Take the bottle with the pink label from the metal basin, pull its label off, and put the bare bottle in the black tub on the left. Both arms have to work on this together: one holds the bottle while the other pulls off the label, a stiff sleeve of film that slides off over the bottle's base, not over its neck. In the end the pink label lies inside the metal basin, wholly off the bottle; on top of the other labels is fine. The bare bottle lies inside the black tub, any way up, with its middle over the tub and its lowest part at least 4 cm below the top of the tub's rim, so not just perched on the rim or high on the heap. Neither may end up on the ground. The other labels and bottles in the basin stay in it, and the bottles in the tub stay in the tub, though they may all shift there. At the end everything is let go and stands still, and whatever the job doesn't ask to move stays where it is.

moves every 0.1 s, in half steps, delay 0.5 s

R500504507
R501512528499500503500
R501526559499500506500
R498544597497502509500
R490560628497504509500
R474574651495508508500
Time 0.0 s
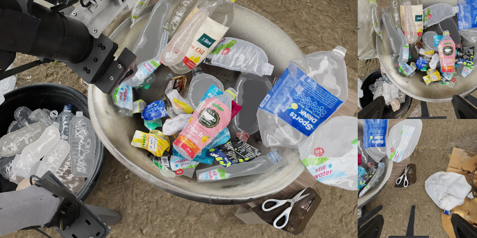C571 R572611233532588535576498435092 L478611318532589533574499433092

R451586666496512505500
R423596672498516504500
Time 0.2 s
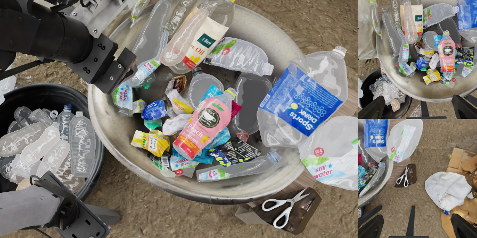C571 R572612235531588535577498436092 L478611318532589533574499433092

R398606669500518500500
R374610659502520496500
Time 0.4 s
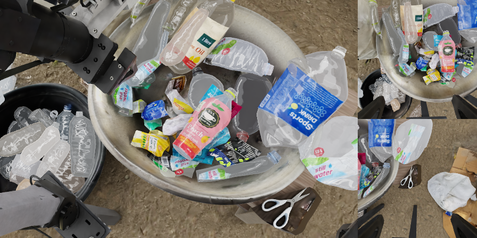C571 R570616244527590535579500439092 L478611318532589533574499433092

R358610641506520494500
R351606616507522493500
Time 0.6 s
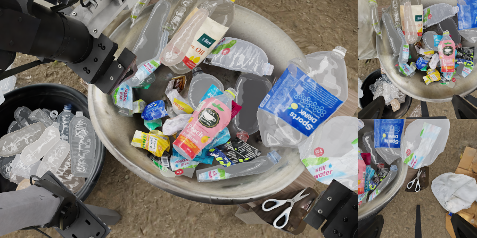C571 R566622256523592533581500441092 L478611318532589533574499433092

R357598588509522492500
R374586563512520492500
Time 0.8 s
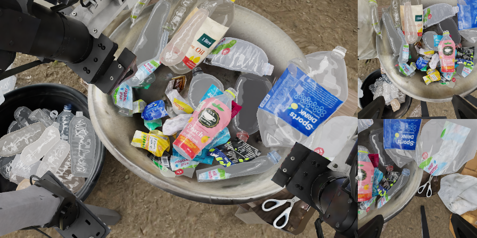C571 R558631271521593530582500442092 L478611318532589533574499433092

R403568542510520493500
R444546524508518495500
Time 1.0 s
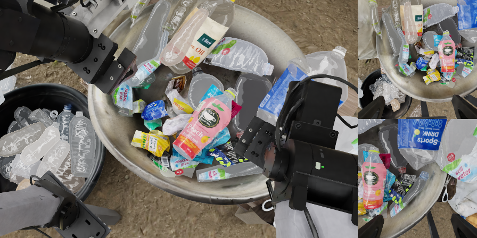C571 R545640283521593529582499443092 L478611318532589533574499433092

R481526515506516494500
R504512507504514495500
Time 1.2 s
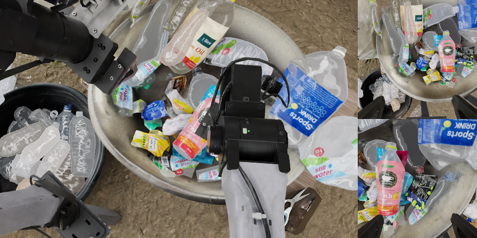C571 R530649292522593529582498443092 L478611318532589533574499433092

R511508502501512494500
R512510500498508494500
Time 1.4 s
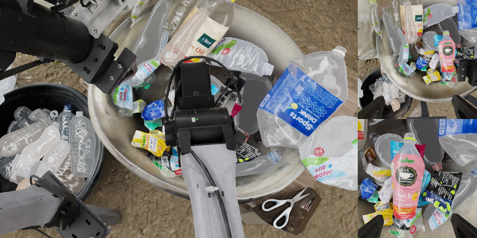C571 R518656297523592530582498442092 L478611318532589533574499433092

R511510498498506494500
R511510498498506494500
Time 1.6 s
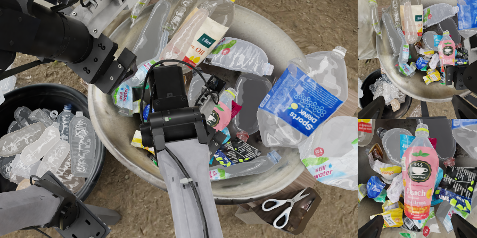C571 R512659299524592532581499441092 L478611318532589533574499433092

R508510497499504496500
R505508497
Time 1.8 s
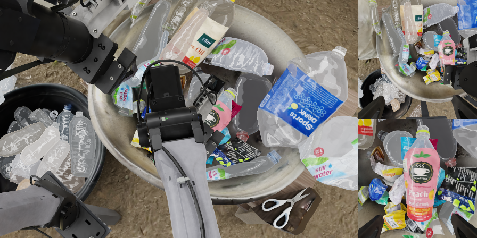C571 R512659300525591533579500439092 L478611318532589533574499433092

R502506496
R501504497
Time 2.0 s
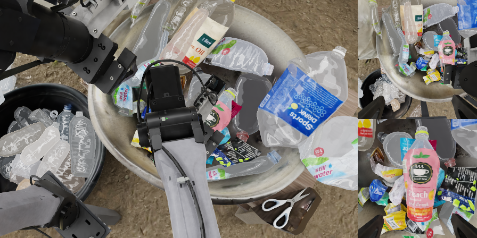C571 R512659300526591533578500438092 L478611318532589533574499433092

R501504497
R501504497
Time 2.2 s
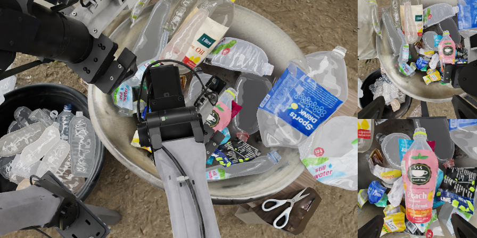C571 R513659300527591532578499437092 L478611318532589533574499433092

hold
hold
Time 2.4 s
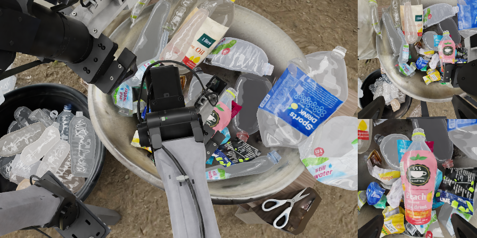C571 R513660300528590532577499436092 L478611318532589533574499433092

hold
hold
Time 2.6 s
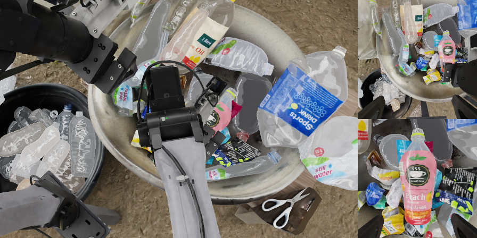C571 R513660300528590532577498436092 L478611318532589533574499433092

R500518500
R498534501
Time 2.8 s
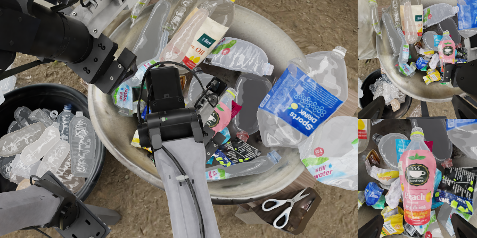C571 R513660299529590532577498436092 L478611318532589533574499433092

R498554501
R496562505
R495560508
R498552511
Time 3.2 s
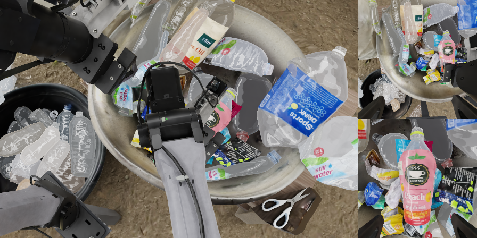C571 R513661299529590532577498436092 L478611318532589533574499433092

R497540514
R497522514
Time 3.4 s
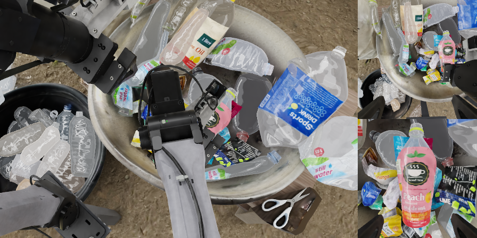C571 R514664299529591531577497436092 L478611318532589533574499433092

R496518512
R497516509
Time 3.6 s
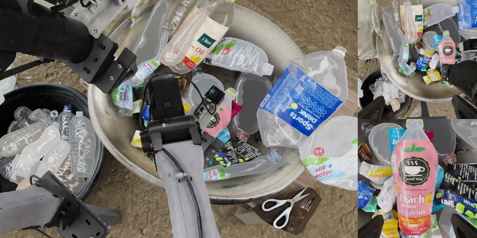C571 R514669298529591530577496436092 L478611318532589533574499433092

R497518507
R498520504
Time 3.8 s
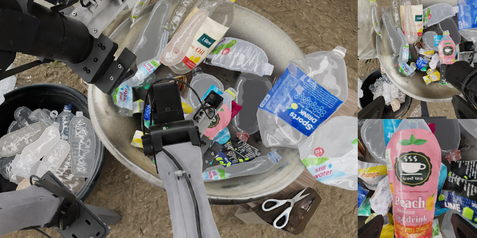C571 R514674298529591529577496436092 L478611318532589533574499433092

R498520504
R498520504
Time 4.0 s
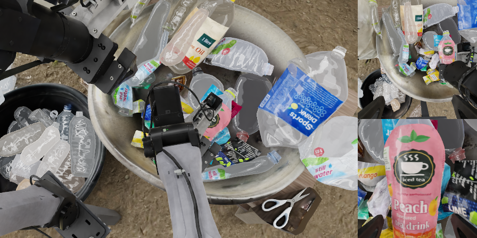C571 R513676298529591530577497436092 L478611318532589533574499433092

R499518503
R499512503
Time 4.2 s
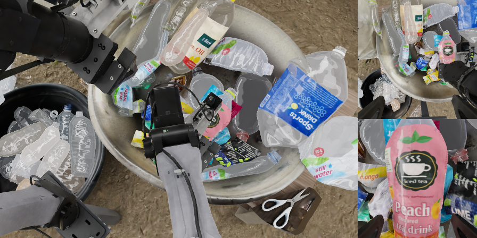C571 R513677299529590531577498436092 L478611318532589533574499433092

R499506503
R498502504
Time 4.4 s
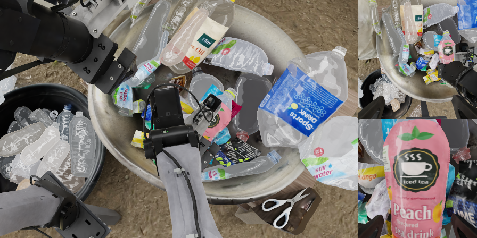C571 R513679299529590531577498436092 L478611318532589533574499433092

hold
hold
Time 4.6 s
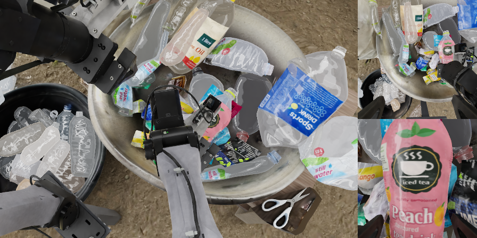C571 R513681299529590531577498436092 L478611318532589533574499433092

hold
hold
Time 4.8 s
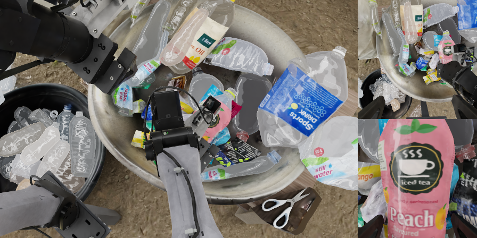C571 R513682299529590532577498436092 L478611318532589533574499433092

hold
R500500500498500501460
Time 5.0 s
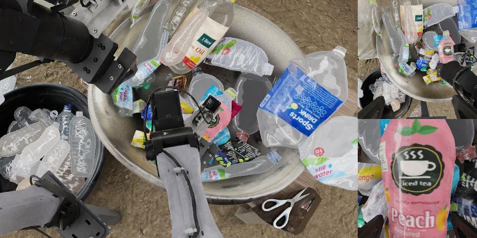C571 R513682299529590532577498436092 L478611318532589533574499433092

R500500500498500501460
R498498501498500501460
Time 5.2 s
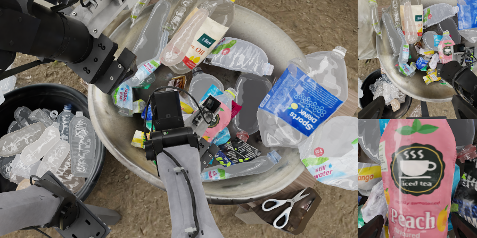C571 R513682299529590532577498436092 L478611318532589533574499433092

R497498499500500500460
R497498499498500501460
R500498500498500501460
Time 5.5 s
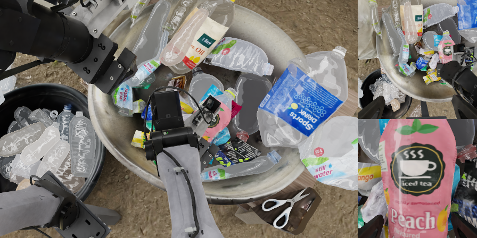C571 R513682299529590532577498436083 L478611318532589533574499433092

R500468500500494500490 L501504502496492498500
R498438501500488500490 L501508502493482493500
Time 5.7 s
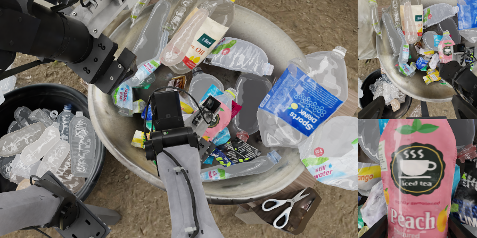C571 R513682299529590532577498436073 L478611318532589533574499433092

R495420503501484502490 L502512503490478492500
R496396505504476502490 L503516505489472490495
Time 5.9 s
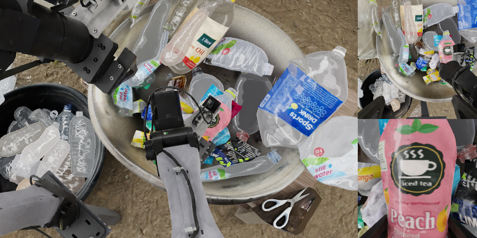C571 R513682299529590532577498436073 L478611318532589533574499433092

R497376502507470503490 L505512508488468489495
R500372500508472502490 L507512507490468488500
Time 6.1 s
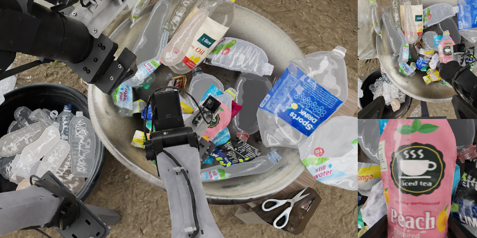C571 R513682299529590532577498436073 L478611318532589533574498433092

R499388503511462502490 L508514509488464486500
R498412501509454503490 L509518511485458484500
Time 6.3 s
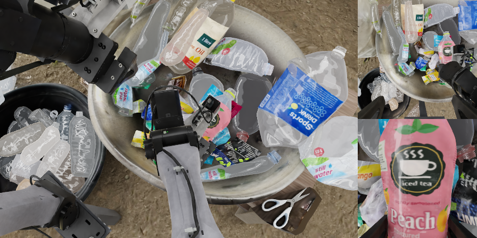C571 R513681299529591530578496438073 L478612318532589533577496436092

R498432497507446503490 L509518511484454482493
R497440495507440503490 L512518511482452480493
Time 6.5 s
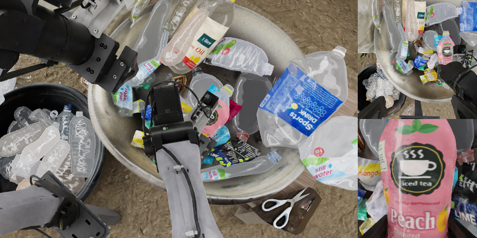C571 R513677299527591530581495442073 L477613318531590532580493441089

R496444493507438503490 L512520511481450482493
R491446494509436503490 L512520511481450482500
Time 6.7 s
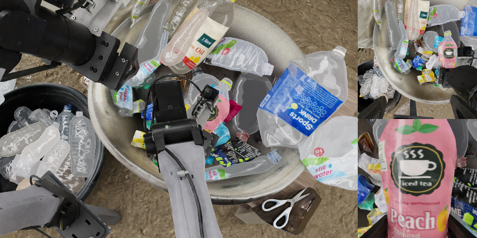C571 R513670299525591532585496447073 L477614318531590531585489448088

R491448497510434505490 L513520513481450482495
R488448496512434504490 L514522510481450482500
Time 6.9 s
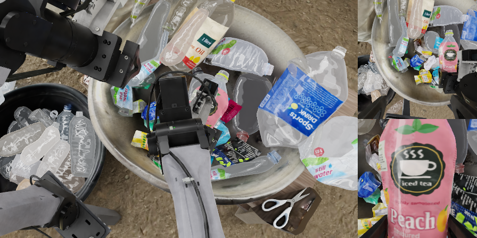C571 R513666300521591535590496456073 L477616318530590530589484457086

R489446498513434506490 L514522510480450480495
R486444497513434506490 L514522510480450480500
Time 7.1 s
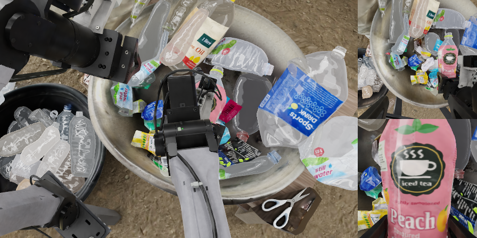C571 R514664300516592537595497468073 L477618318530591530593479469081

R487444494513434506490 L517522511480450480495
R484440494513434506490 L517522511480450480500
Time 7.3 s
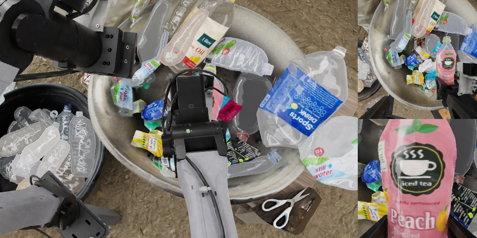C571 R515663299510592538598497481073 L478619319530591529595475481078

R483434497515432505490 L515522509479450478495
R484428501516432506490 L517522508479452478500
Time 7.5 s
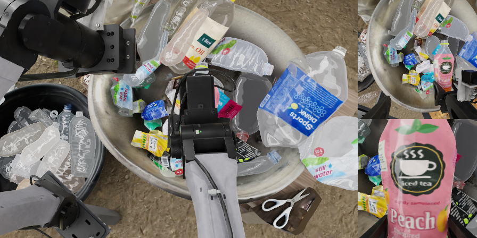C571 R515662299504592538600497495073 L478621319530591528595471495075

R483434504516448506490 L516516506484466482500
R484444501514452507490 L516514506486468483500
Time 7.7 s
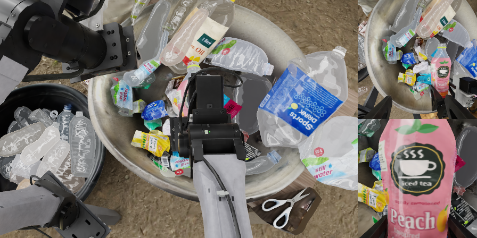C571 R515662299498592538600498509073 L478623320529591528594467508072

R483454497510454508490 L515514505486468483500
R485458495510456508490 L514514503485470484500
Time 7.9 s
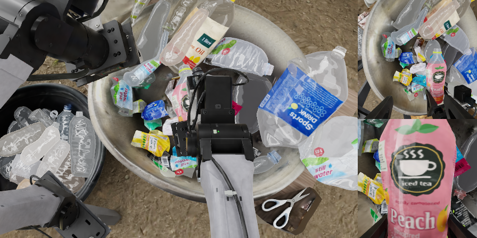C571 R516661298492593536597499523073 L478625320529592527591465521069

R487460499509456506490 L514514503484468482494
R486470497505452508490 L515516505484466482494
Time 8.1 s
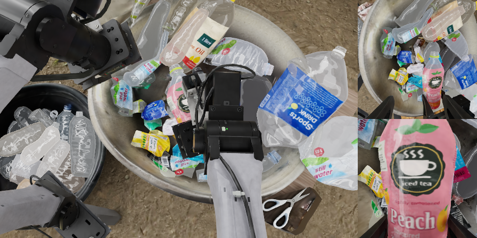C571 R516658299487592537593499536073 L478627321529592527587463533067

R485474495504456507490 L514518503485470484500
R485478495505466508490 L513512501487480487500
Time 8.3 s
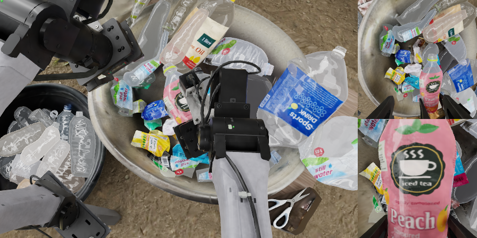C571 R516656299483592536589499545073 L479628321530592527583462540067

R483480492504478509490 L513506501492488491500
R483480497504486509490 L510504501495494492500
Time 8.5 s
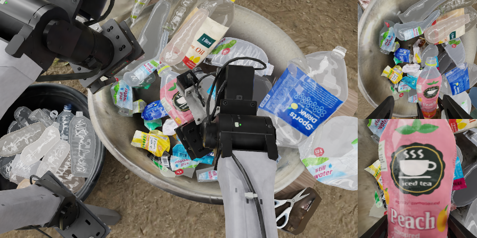C571 R516653299479591536585498553073 L479629321530592526579461548065

R486478500505490508490 L509502499496498493500
R488478500505492508490 L509502499497500495500
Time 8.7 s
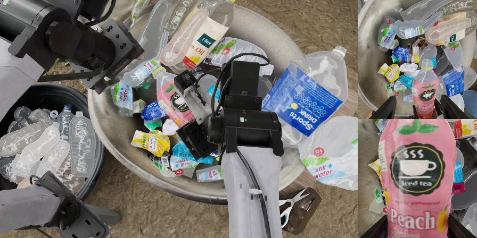C571 R516653299476591534579498561073 L480630321531592526573460555061

R488478500505494508490 L508502497497500495500
R489480502504496507490 L506502498
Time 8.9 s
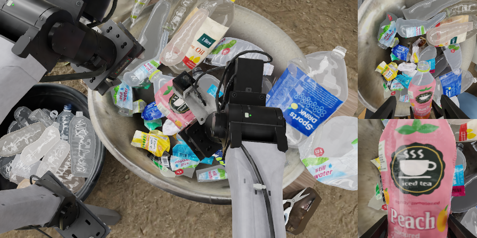C571 R516652299473591532575499566073 L480631321531592525570460560061

R494484502505498504490 L504502499
R496488501
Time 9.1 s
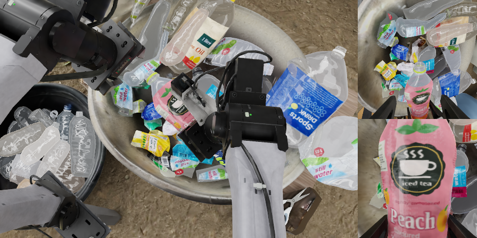C571 R515653298472591531573499568073 L480631321531592525568460561061

R499492498
R500494500
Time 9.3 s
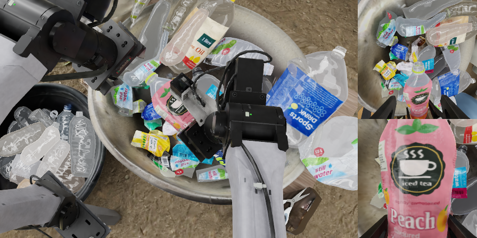C571 R515652298471591531572500569073 L480631321532591525568459561061

R502494499
R502494499
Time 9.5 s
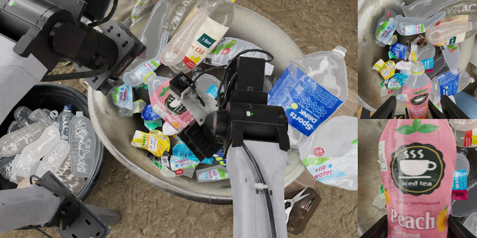C571 R514651299469590531572500570073 L481631321533591525567459562061

R502494499
R502494499
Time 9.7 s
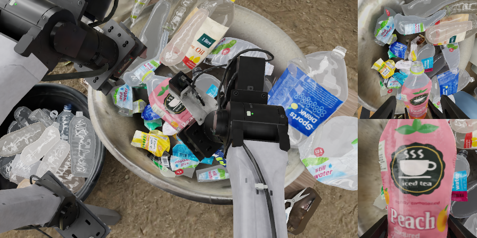C571 R514651299468589531571501570073 L481631321533591524567459562061

R502494499
R502494499
R502496499
R502496499
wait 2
R500506500
R500506500
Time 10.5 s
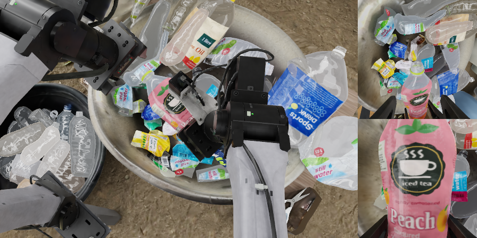C571 R514650299468589532571500570073 L481631321533591524567459562061

R500506500
R500504500
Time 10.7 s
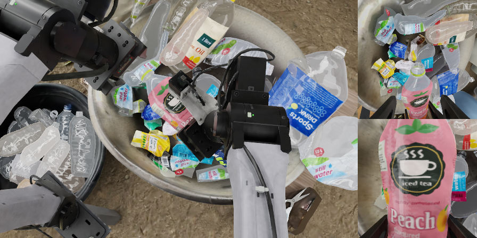C571 R514650299468589533571500570073 L481631321533591524567459562061

hold
hold
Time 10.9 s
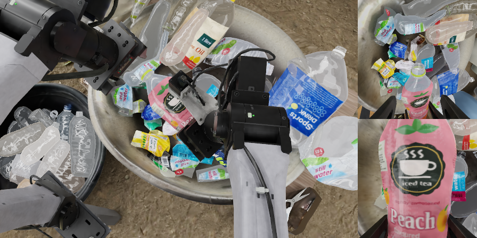C571 R514649299468589533571500570073 L481631321533591524567459562061

hold
L508522505
L518544510499500498500
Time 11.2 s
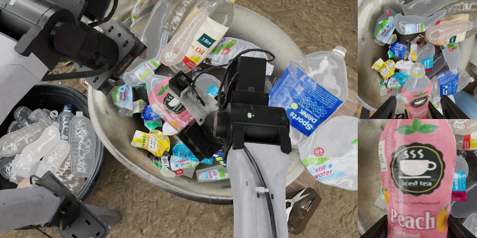C571 R514650298468589532571500570073 L481631321533591524567459562061

L526560514
L530556521499502496500
L533542521504502495500
L530522516506504494500
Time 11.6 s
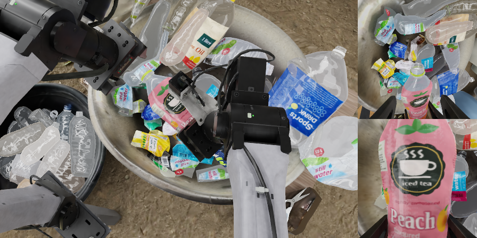C571 R514650298468589532571500570073 L481631321533591524567459562061

L529514512506504494500
L527514511504504495500
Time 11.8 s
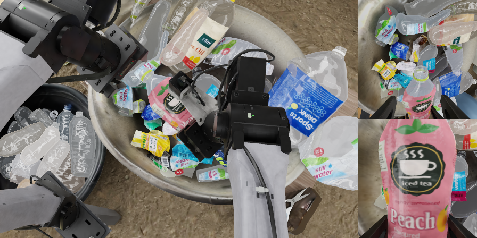C571 R514650298468589533571500570073 L481636321532592522567461563061

L526518507502504496500
L524520504
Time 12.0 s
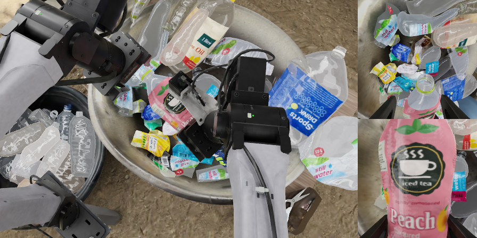C571 R514650299468589533571500570073 L482642322532592521567462564061

L521514503
L521512503
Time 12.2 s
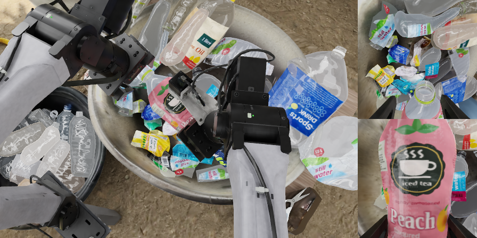C571 R514650299468589533571500570073 L483644324533592522567461564061

L519512504499504496500
L520514501
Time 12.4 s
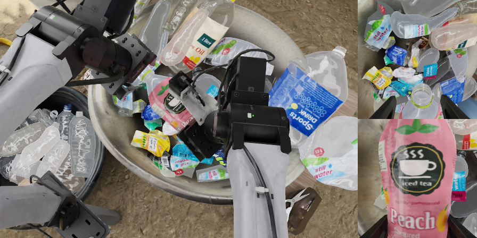C571 R514650299469589533571500570073 L485646325533592522566460563061

L517510501
L515504497
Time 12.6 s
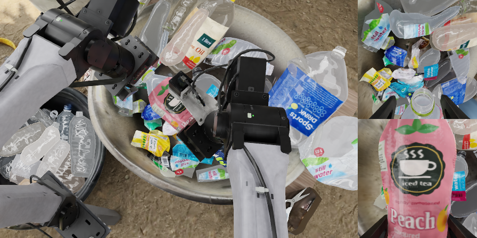C571 R514650299469589533571500570073 L485648325533592522567461563061

L514500496
L514498496
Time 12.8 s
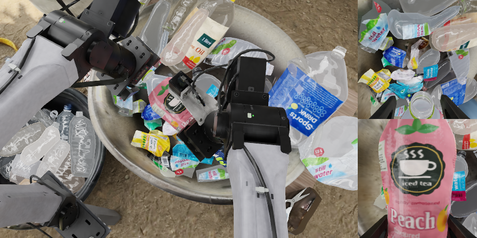C571 R514650299469589533571500570073 L486649326534591522566460563061

L513500494
L513498494
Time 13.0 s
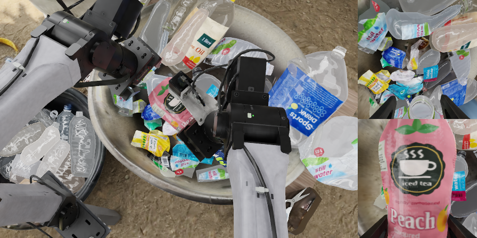C571 R514650299469589533571500570073 L486650326534592522566460563061

L511498495
L508500497
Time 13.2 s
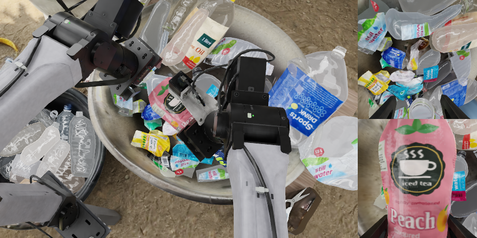C571 R514650299469589533571500570073 L487650326534591522566460563061

hold
hold
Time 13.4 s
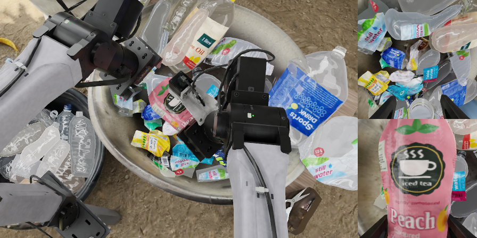C571 R514650299469589533571500570073 L487650326534591522566460563061

hold
hold
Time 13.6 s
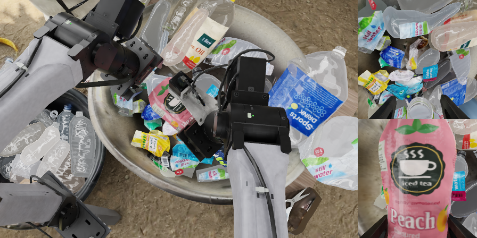C571 R514650299469589533571500570073 L488650326535591522567460563061

L500498500500500500460
L500498500500500500460
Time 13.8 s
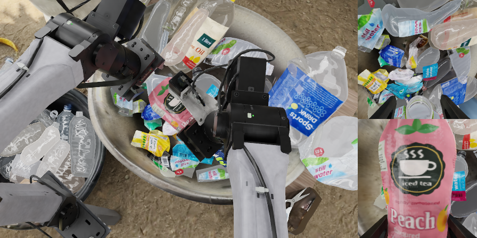C571 R514650299469589533571500570073 L488650326535591521567460562061

L500498500500500500460
L500498500500498500471
L500498500500500500472
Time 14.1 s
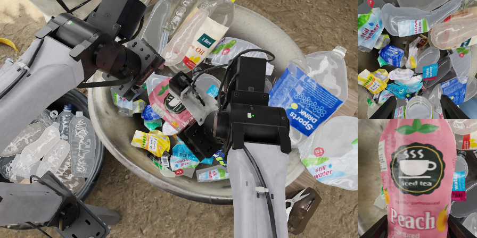C571 R514650299469589533571500570073 L488650326535591521567459562061

L500498500500500500472
R511502488 L489498512
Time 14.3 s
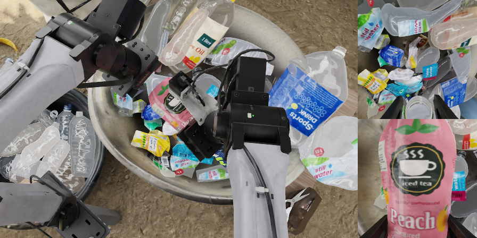C571 R514650299469589533571499570073 L488650326535591521567459562036

R524502475 L478498524
R534500461 L466496536
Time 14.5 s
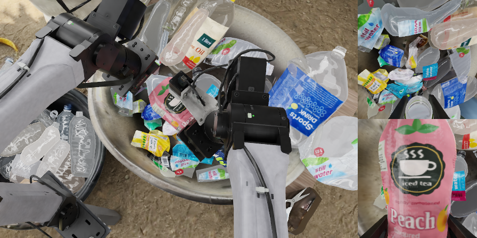C571 R514650299469589533571499570073 L488650326535591521567459562029

R547496451 L453490549
R554492443 L443486559506496501490
R547488443 L451486549
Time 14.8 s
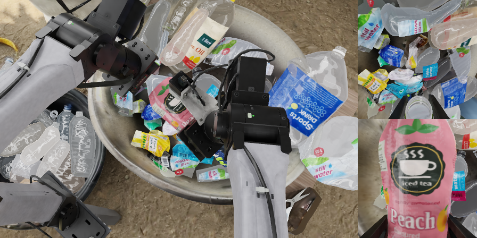C571 R514650299469589533572499570073 L488650326535591521567460562029

R538490444500494500490 L454490542504504502490
R529490453501492502490 L459490536502506503490
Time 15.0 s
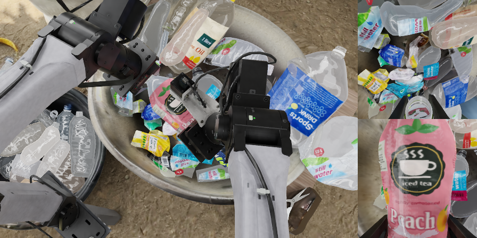C571 R515651298468589533572500570073 L488652326536591519568460562029

R518490457499490503490 L465492527502506503490
R505490468501490504490 L477492515501506502490
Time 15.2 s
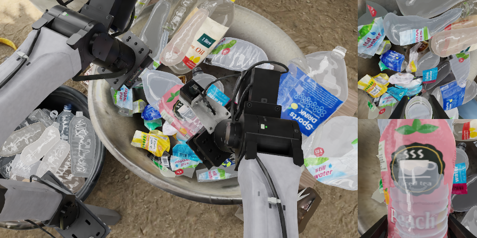C571 R519652294469589533573500568073 L485651330536591520566460564029

R500490471501490504490 L478494510499506503490
R499490472499492506490 L479492509499506503490
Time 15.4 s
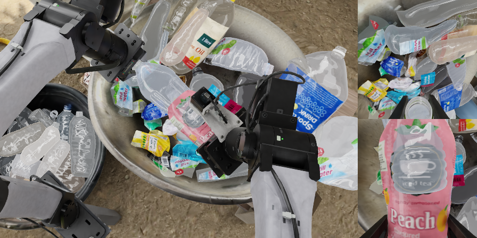C571 R524651291470589534574499567073 L481651335536591522564459564029

R500490471499492506490 L479492511
R502490470499494506490 L478492510
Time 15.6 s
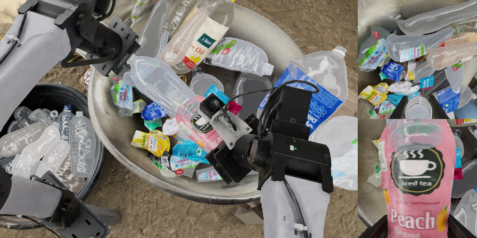C571 R528651288471590534574498567073 L479651338536591522564458564029

R500492471499494506490 L478492510
R500490471499494506490 L478492510
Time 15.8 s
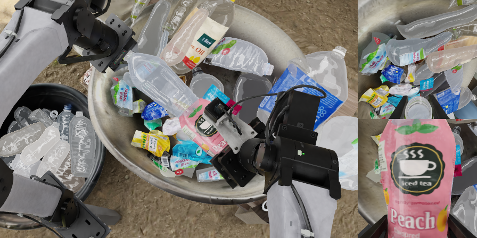C571 R529651286471590534574498567073 L477651339536591522565458564029

R498490475499494506490 L481492508
R493492478499494506490 L485492503
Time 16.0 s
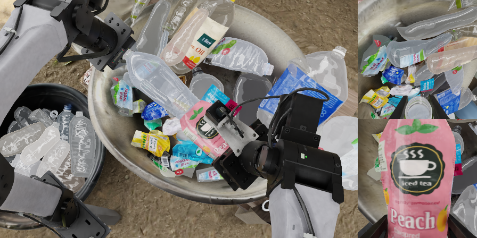C571 R530651285471590534573498568073 L476651340536591522565459563029

R490492480499492506490 L490492499
R486492483499492506490 L492492498
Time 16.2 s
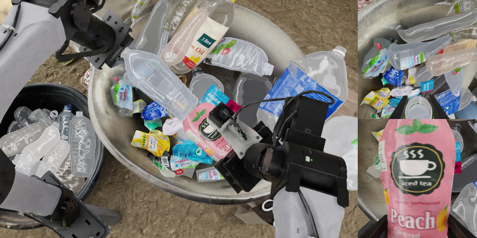C571 R531651284471590534573498568073 L475651341536591523566459563029

R487492484499494506490 L492492498
R487492484497494507490 L492492498
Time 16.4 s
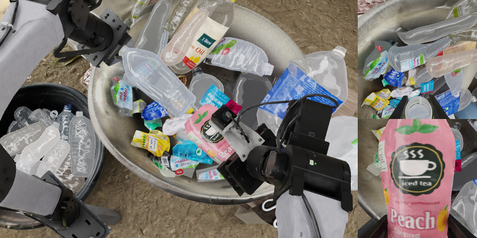C571 R532651283472590534573497568073 L474651343535591523566459563029

R491492487499496506490 L492494498
R493494490 L493498497
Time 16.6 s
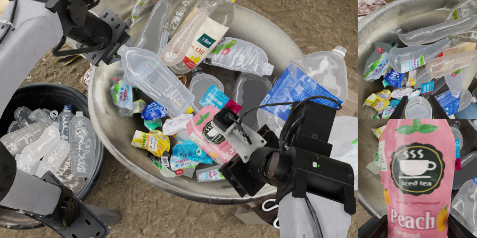C571 R533651283472590534573497568073 L474651343536591522566459563029

R497496495 L498500497
hold
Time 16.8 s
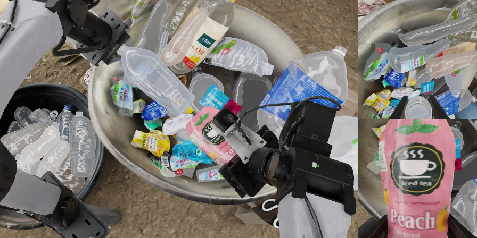C571 R533651282471590534573497569073 L474651343536591522566459563029

hold
hold
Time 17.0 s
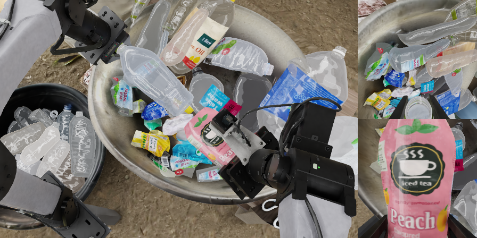C571 R532651281470589533572499569073 L473650343536591522566459562029

hold
hold
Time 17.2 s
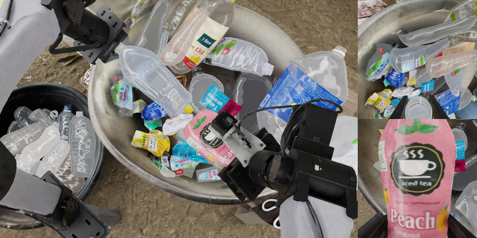C571 R531650281469589533572499570073 L473650343536591522567459562029

hold
hold
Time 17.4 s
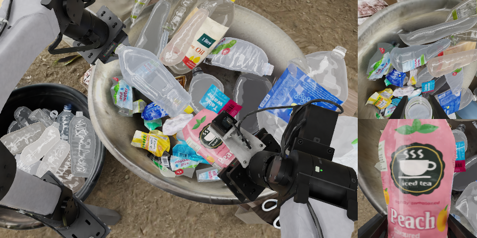C571 R531650281468589533571499570073 L473650343536591521567459562029

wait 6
R495508510500514500490 L476500499
R489514517500528500490 L452498500
R485518524499542498490 L425496499501500502490
R484514537502552496490 L415494494
R486510545506558494490 L413492487501504504490
R490510547506564494490 L415490484501508504490
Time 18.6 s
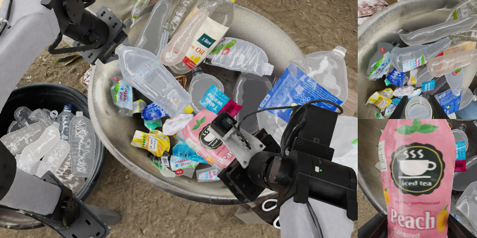C571 R531650280468589533572500570073 L473650343536591521567459562029

R494510549507566493490 L418486484503508505490
R496510553507566493490 L419484486503510505490
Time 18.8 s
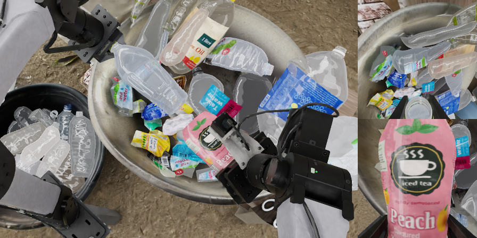C571 R530653280469589532576503565073 L468650344536591522566459563029

R498510552507568493490 L419486486502510503490
R498508552509568492490 L419488486502510503490
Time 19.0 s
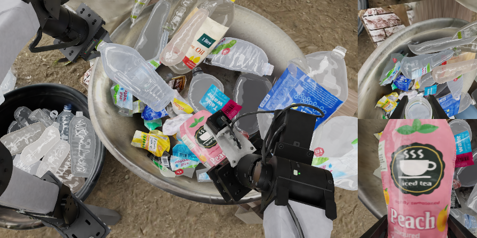C571 R527655280472590533582504557073 L461650345534591523565459565029

R498514552507570493490 L418494484499508503490
R497520550506570491490 L420500483497510502490
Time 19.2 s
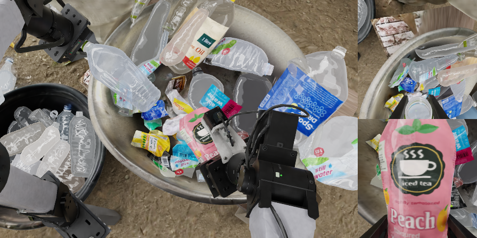C571 R525657282477591535589505546073 L453650344533592523565460565029

R498526549505570492490 L421500485497510502490
R498534549503570493490 L422500486497510502490
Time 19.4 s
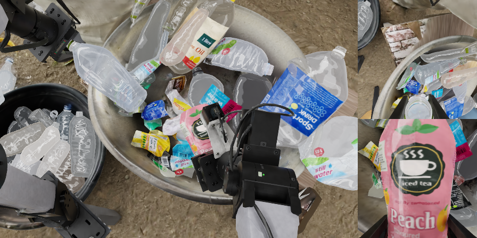C571 R523659284483591537594504533073 L446649344532592524565460565029

R499532550503570493490 L423502484497510502490
R500524555506570491490 L424506483497508502490
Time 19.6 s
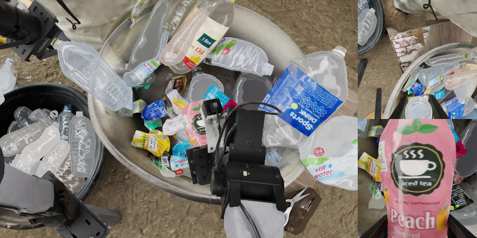C571 R521659286489591540598503520073 L438647344531592525565460564029

R499514560511570491490 L425512480497508502490
R499510558511570491490 L425516480497508502490
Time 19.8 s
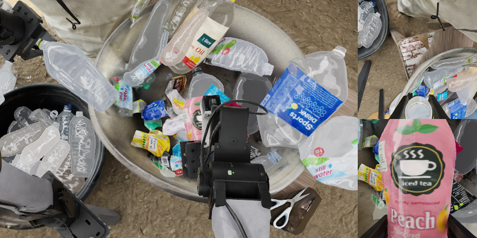C571 R519660288495591541600503506073 L431647344530592525566461564029

R503512548510570489490 L426524482498508501490
R505518540505570490490 L426530482498508501490
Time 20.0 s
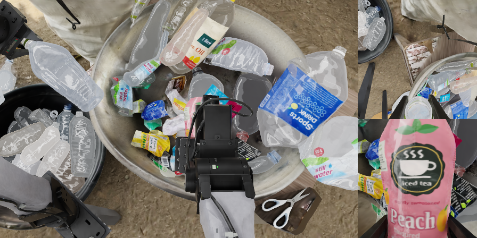C571 R517663289501592539600502491073 L423647344529592525566461564029

R505538533503556491490 L430538481498508501490
R501556531502542489490 L433542482499508503490
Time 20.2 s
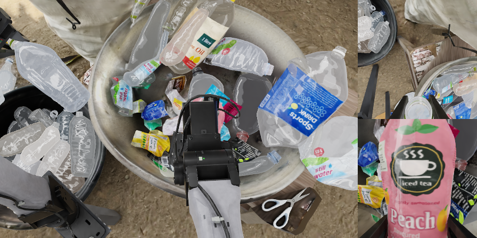C571 R516666290507593536597501477073 L416647344528593525567462564029

R505566523502530489490 L436550482501508504490
R506562524505522490490 L435554488503506508490
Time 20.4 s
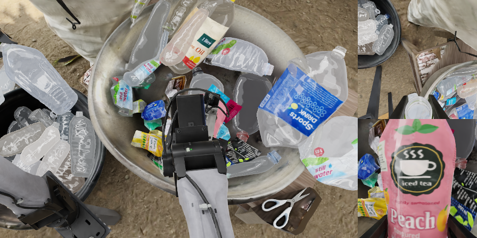C571 R514667294513592536593501463073 L409648343527593525567463564029

R508546526510516489490 L437566488502506511490
R510542522510512489490 L441578486500506512490
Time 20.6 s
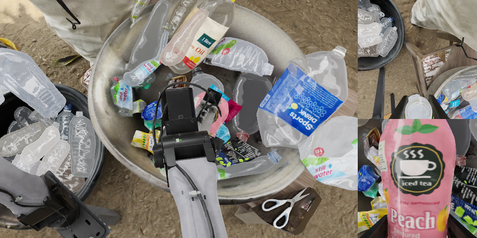C571 R513669296518592534587501450073 L402651342527593525567463564029

R510536515505510490490 L449590481499504513490
R509530513504508488490 L450596478499504513490
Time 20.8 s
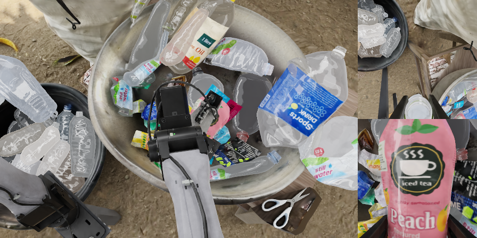C571 R512673296521593530582500443073 L397654340527593524567464565029

R509524513502506489490 L453598478500502514490
R509520511502506489490 L454598480501502516490
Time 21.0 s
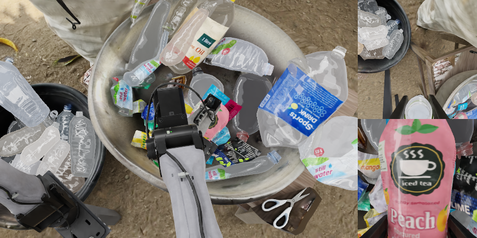C571 R512677297522593530580500440073 L392657340526593525568464564029

R508520509501504487520 L458600480499502517490
R508522509501504487520 L461600480499502517490
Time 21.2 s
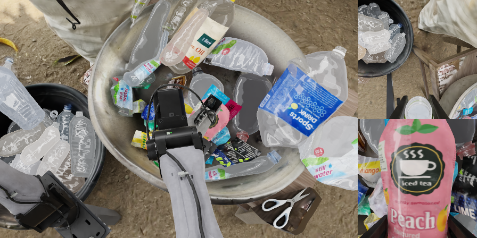C571 R512679298523592531578501438073 L388662339525593526569464563029

R507518507501504490518 L465602480499502517490
R506508506502502492500 L467602479501502516490
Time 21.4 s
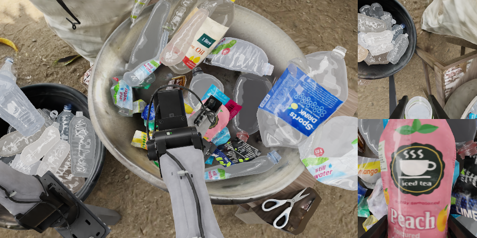C571 R512679298523592531578502437073 L385668337524594526569465563029

R506478506 L471602478501502516490
R503456505 L472602480501502516490
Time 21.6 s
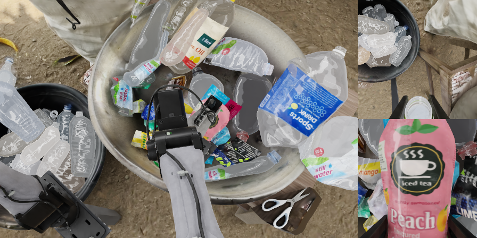C571 R512679298523592531578501437073 L383675336522594526570466563029

R499434503 L474602479499500517490
R498410504 L474600479499500517490
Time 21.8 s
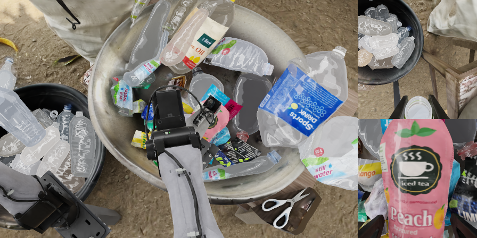C571 R513681298526592531577499437090 L381682335520594526571468563029

R498394504 L475600476499500517490
R499384498 L475598476501500516490
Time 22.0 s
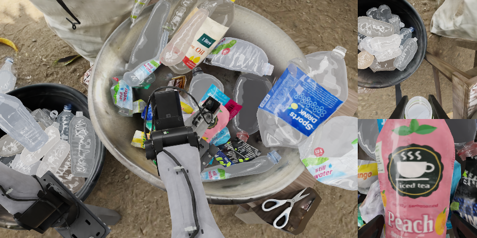C571 R513682299528591530577498436091 L380689333518595526571469563029

R498380494 L476600475501500516490
R498380489 L476598475499500517490
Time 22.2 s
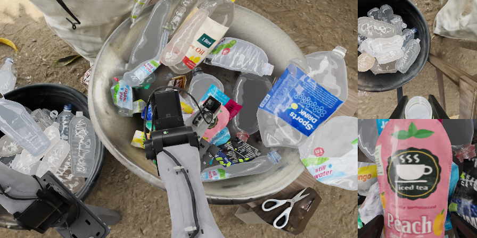C571 R514682299529591531577497436091 L379696332517595527572470563029

R500392486 L478598474499500517490
R499404484 L478596474499500517490
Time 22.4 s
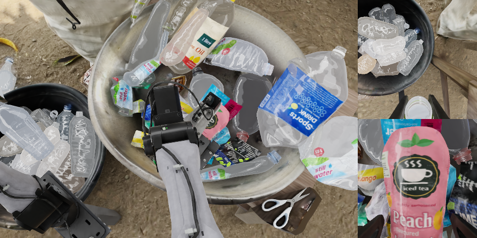C571 R513678300530591530577496436091 L378703331515595527572471563029

R501418483 L480596473499500517490
R499426484 L479594471499500517490
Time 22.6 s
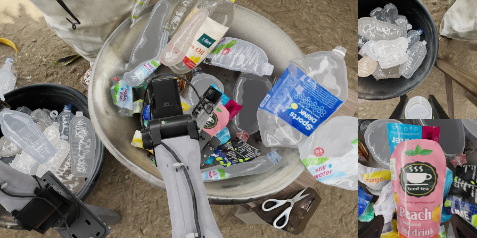C571 R513673301530591530577496436091 L377711330513595527573472563029

R500436486 L480594470499500517490
R498442487 L480592470499500517490
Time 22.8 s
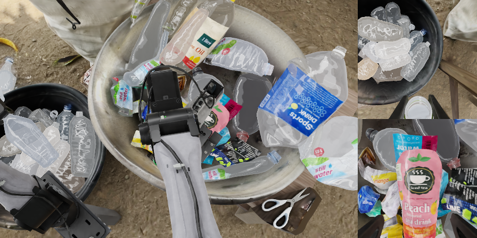C571 R513667302530590531577497436091 L376718328511595528573473563029

R500444488505500504500 L481592472499500517490
R499444491507500503500 L478590474499500517490
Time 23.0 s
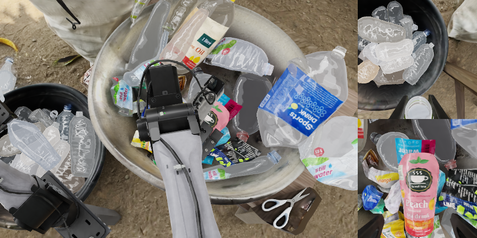C571 R513663302530590530577496436091 L375725327509596528573474563029

R498444494508500505500 L474588479501500516490
R498446497508500505500 L466586481502500518490
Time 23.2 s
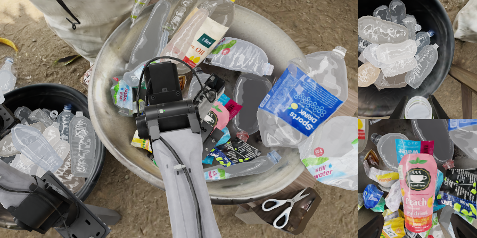C571 R513662301530591530577496436091 L374733326507596528574476563029

R498450497508500505500 L469568485501500516490
R498468497505500504500 L474568481500500514490
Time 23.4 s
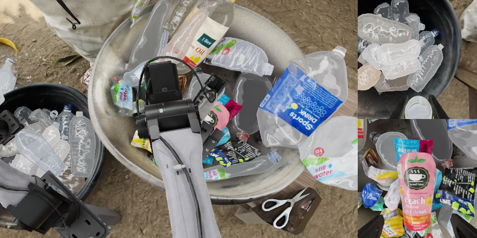C571 R513662301530591529577495436091 L374740324506596528574477563029

R498492494 L477572479498500511490
R498510497 L477582476499500510490
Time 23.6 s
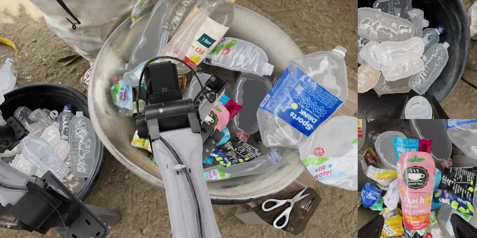C571 R513661300530591528576495436091 L374748322505596528574478563029

R497512499 L483590470497500507490
R497512502 L488590467497500507490
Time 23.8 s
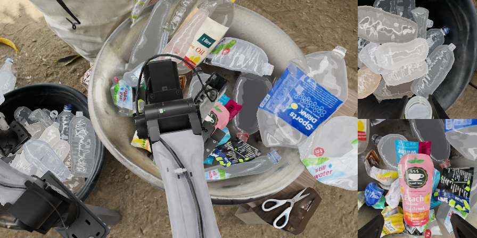C571 R513657300530591530576496436091 L372755321503596529575478563029

R497510502 L489582472497502507490
R498510501 L493556478497502507490
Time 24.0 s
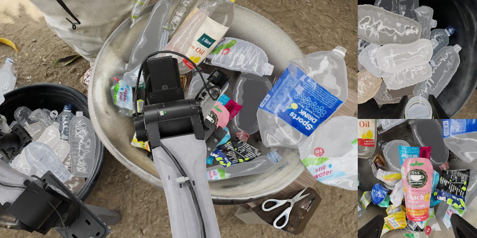C571 R513653300529590533576499435091 L371760321502595530575479563029

R499510503 L494546480496502505490
R501510502 L494540483496502505490
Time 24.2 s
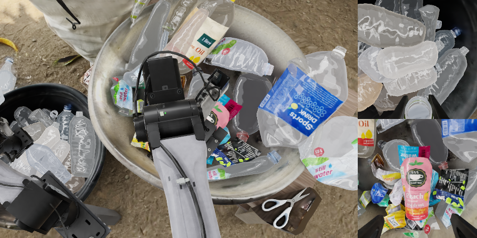C571 R513653300529590532576498435091 L369767320501595530575479563029

R501510502 L492544481
R501510502 L502542475
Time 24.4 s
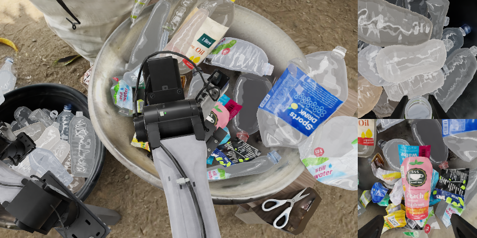C571 R513653300529590532576499435091 L368774318500595530575480563029

R500510500 L509538473
R502510499 L510532475
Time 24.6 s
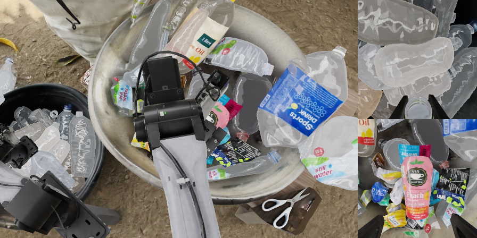C571 R513653300528590532576499436091 L368779317500595530575480563029

R502510499 L506528477
R502508499 L506526477
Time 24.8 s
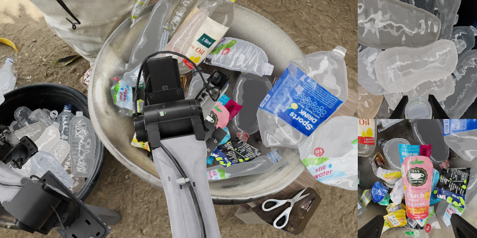C571 R513653300528590532577499436091 L366781318499595531576481562029

R500508500 L508526476
R500506500 L511528476
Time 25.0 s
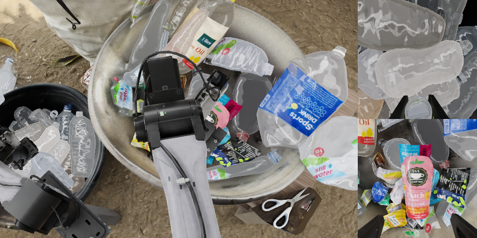C571 R513653300528590532577499436091 L366784317499595531576481562029

L512524475
L514520474
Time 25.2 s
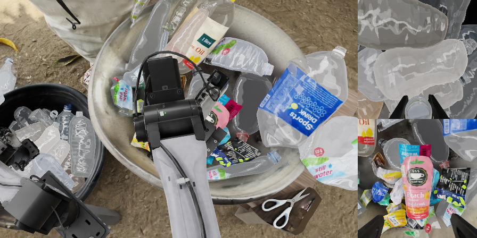C571 R513653300528590532577499436091 L366786317498595531576481562029

L515518476
L515516476
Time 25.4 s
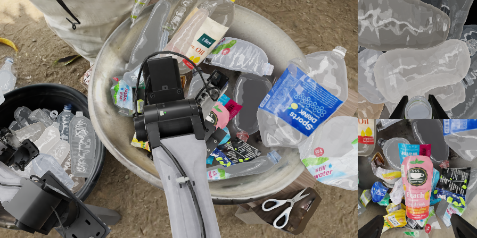C571 R513654300528591532577499436091 L365787317498595531576481562029

L515516476
L514516477
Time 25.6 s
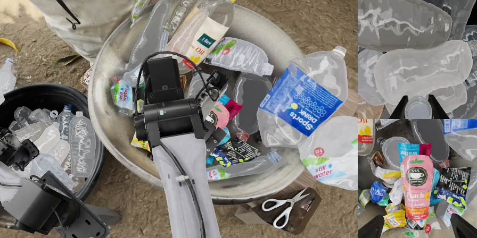C571 R513654300528591531577498436091 L365788317498595531576481563029

L512512482
L508506487
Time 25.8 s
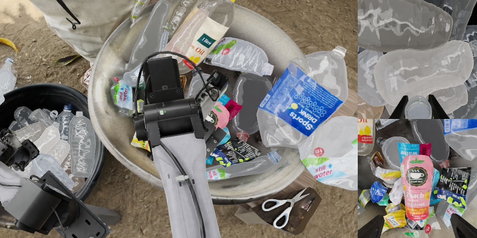C571 R513654300528591531577498436091 L365788317498595531576481563029

L508508487
L508508487497500502528
L508506487497500502528
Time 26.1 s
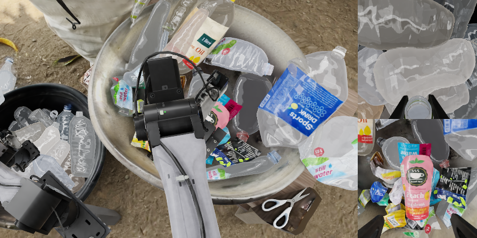C571 R513654300528591531577498436091 L365789316499595531575481563029

L506508487497500502524
L491514475489496509500
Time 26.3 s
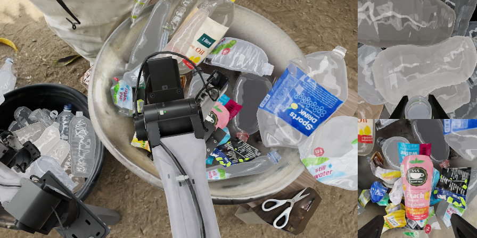C571 R513654300528591531577498436091 L366789315499595531575481563029

L491514475489496509500
L491514475489496509500
L491514475488496508500
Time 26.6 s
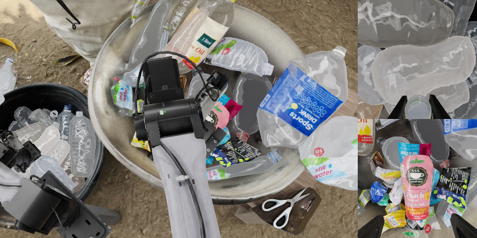C571 R513654300528591531577498436091 L367789316501595533576478562042

L489482476489496509500
L490450478489496509500
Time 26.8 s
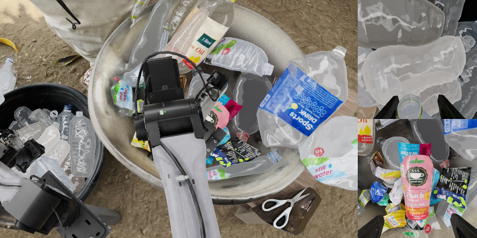C571 R513654300528591531577498436091 L368788317503594534576476561054

L487410480488496508500
L469368504494496509500
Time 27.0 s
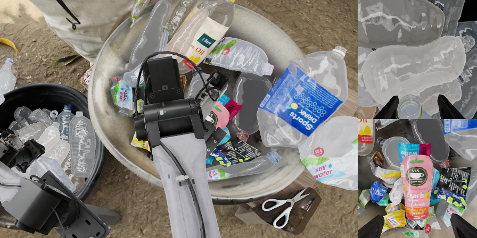C571 R513654300528591531577498436091 L368788317503594534576476561054

L436340534503498515500
L427370543506498517500
L445376536506498513500
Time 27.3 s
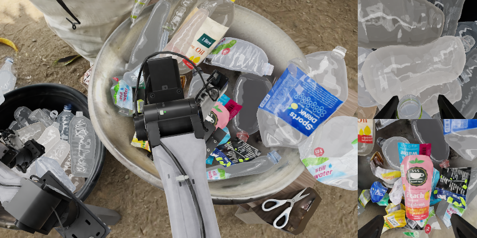C571 R513654300528591531577498436091 L369788316502594533576477561055

L478382517
L492364510
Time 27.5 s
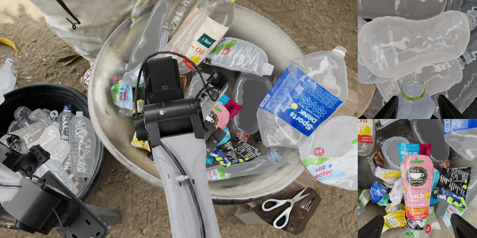C571 R513654300528591531577498436091 L375785309505596527575478563055

L485388514
L474422522
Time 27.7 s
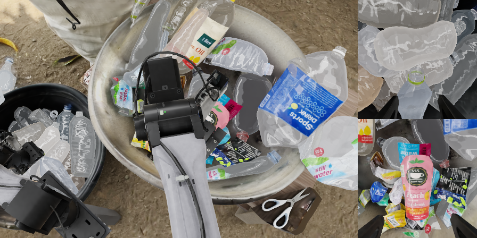C571 R513654300528591531577498436091 L370775312501596528576481563055

L484456515
L501472504
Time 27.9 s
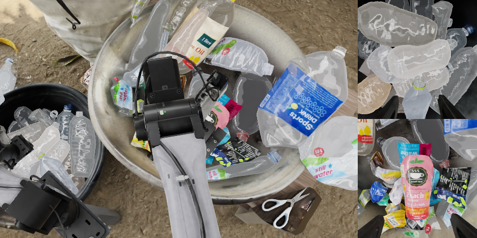C571 R513654300528591531577498436091 L366767314498595530576482562055

L499472506
L497472507
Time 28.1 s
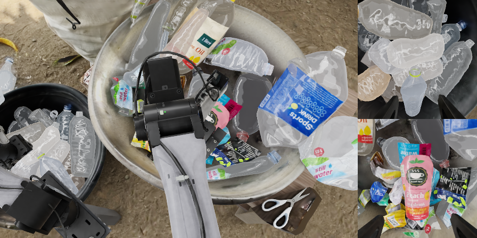C571 R513654300528591531577498436091 L368760313500596529576482563055

L491472508
L486476512
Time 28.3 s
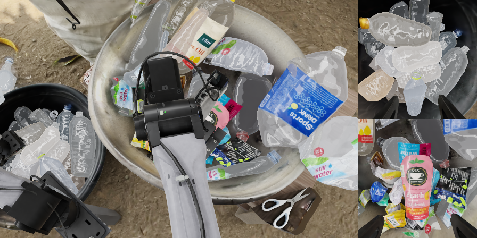C571 R513654300528591531577498436091 L365755315497595530576482562055

L490484511
L501496504
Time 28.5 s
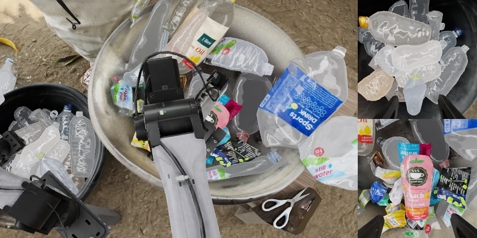C571 R513654300528591531577498436091 L365755314498595530576482562055

L506502501
L504502499
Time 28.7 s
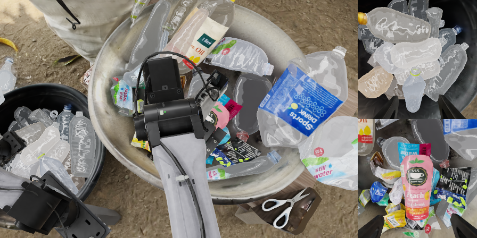C571 R513654300528591531577498436091 L366754314499596529576482563055

hold
hold
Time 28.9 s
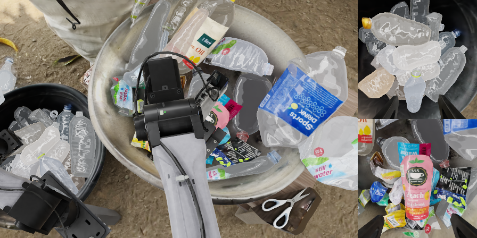C571 R513654300528591531577498436091 L364752315497595530576483563055

hold
hold
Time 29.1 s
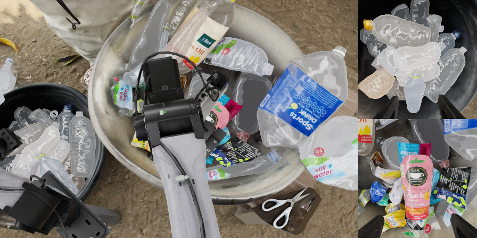C571 R513654300528591531577498436091 L364752315497595530576483563055

hold
hold
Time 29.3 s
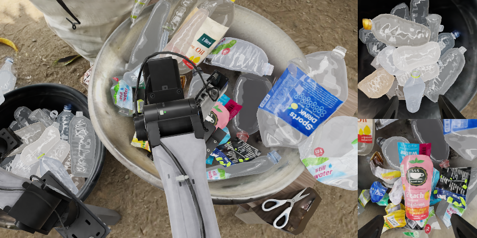C571 R513654300528591531577498436091 L364752315497596529575483563055

hold
hold
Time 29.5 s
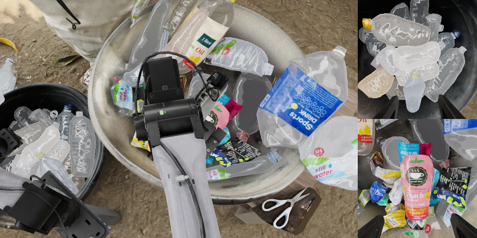C571 R513654300528591531577498436091 L365752315497596529575483563055

hold
hold
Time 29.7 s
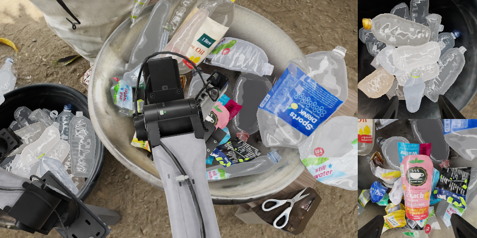C571 R513654300528591531577498436091 L365752315497596529575483563055

hold
hold
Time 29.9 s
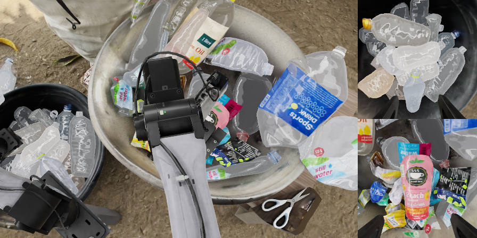C571 R513655300528591531577498436091 L365752315497596529575483563055

done
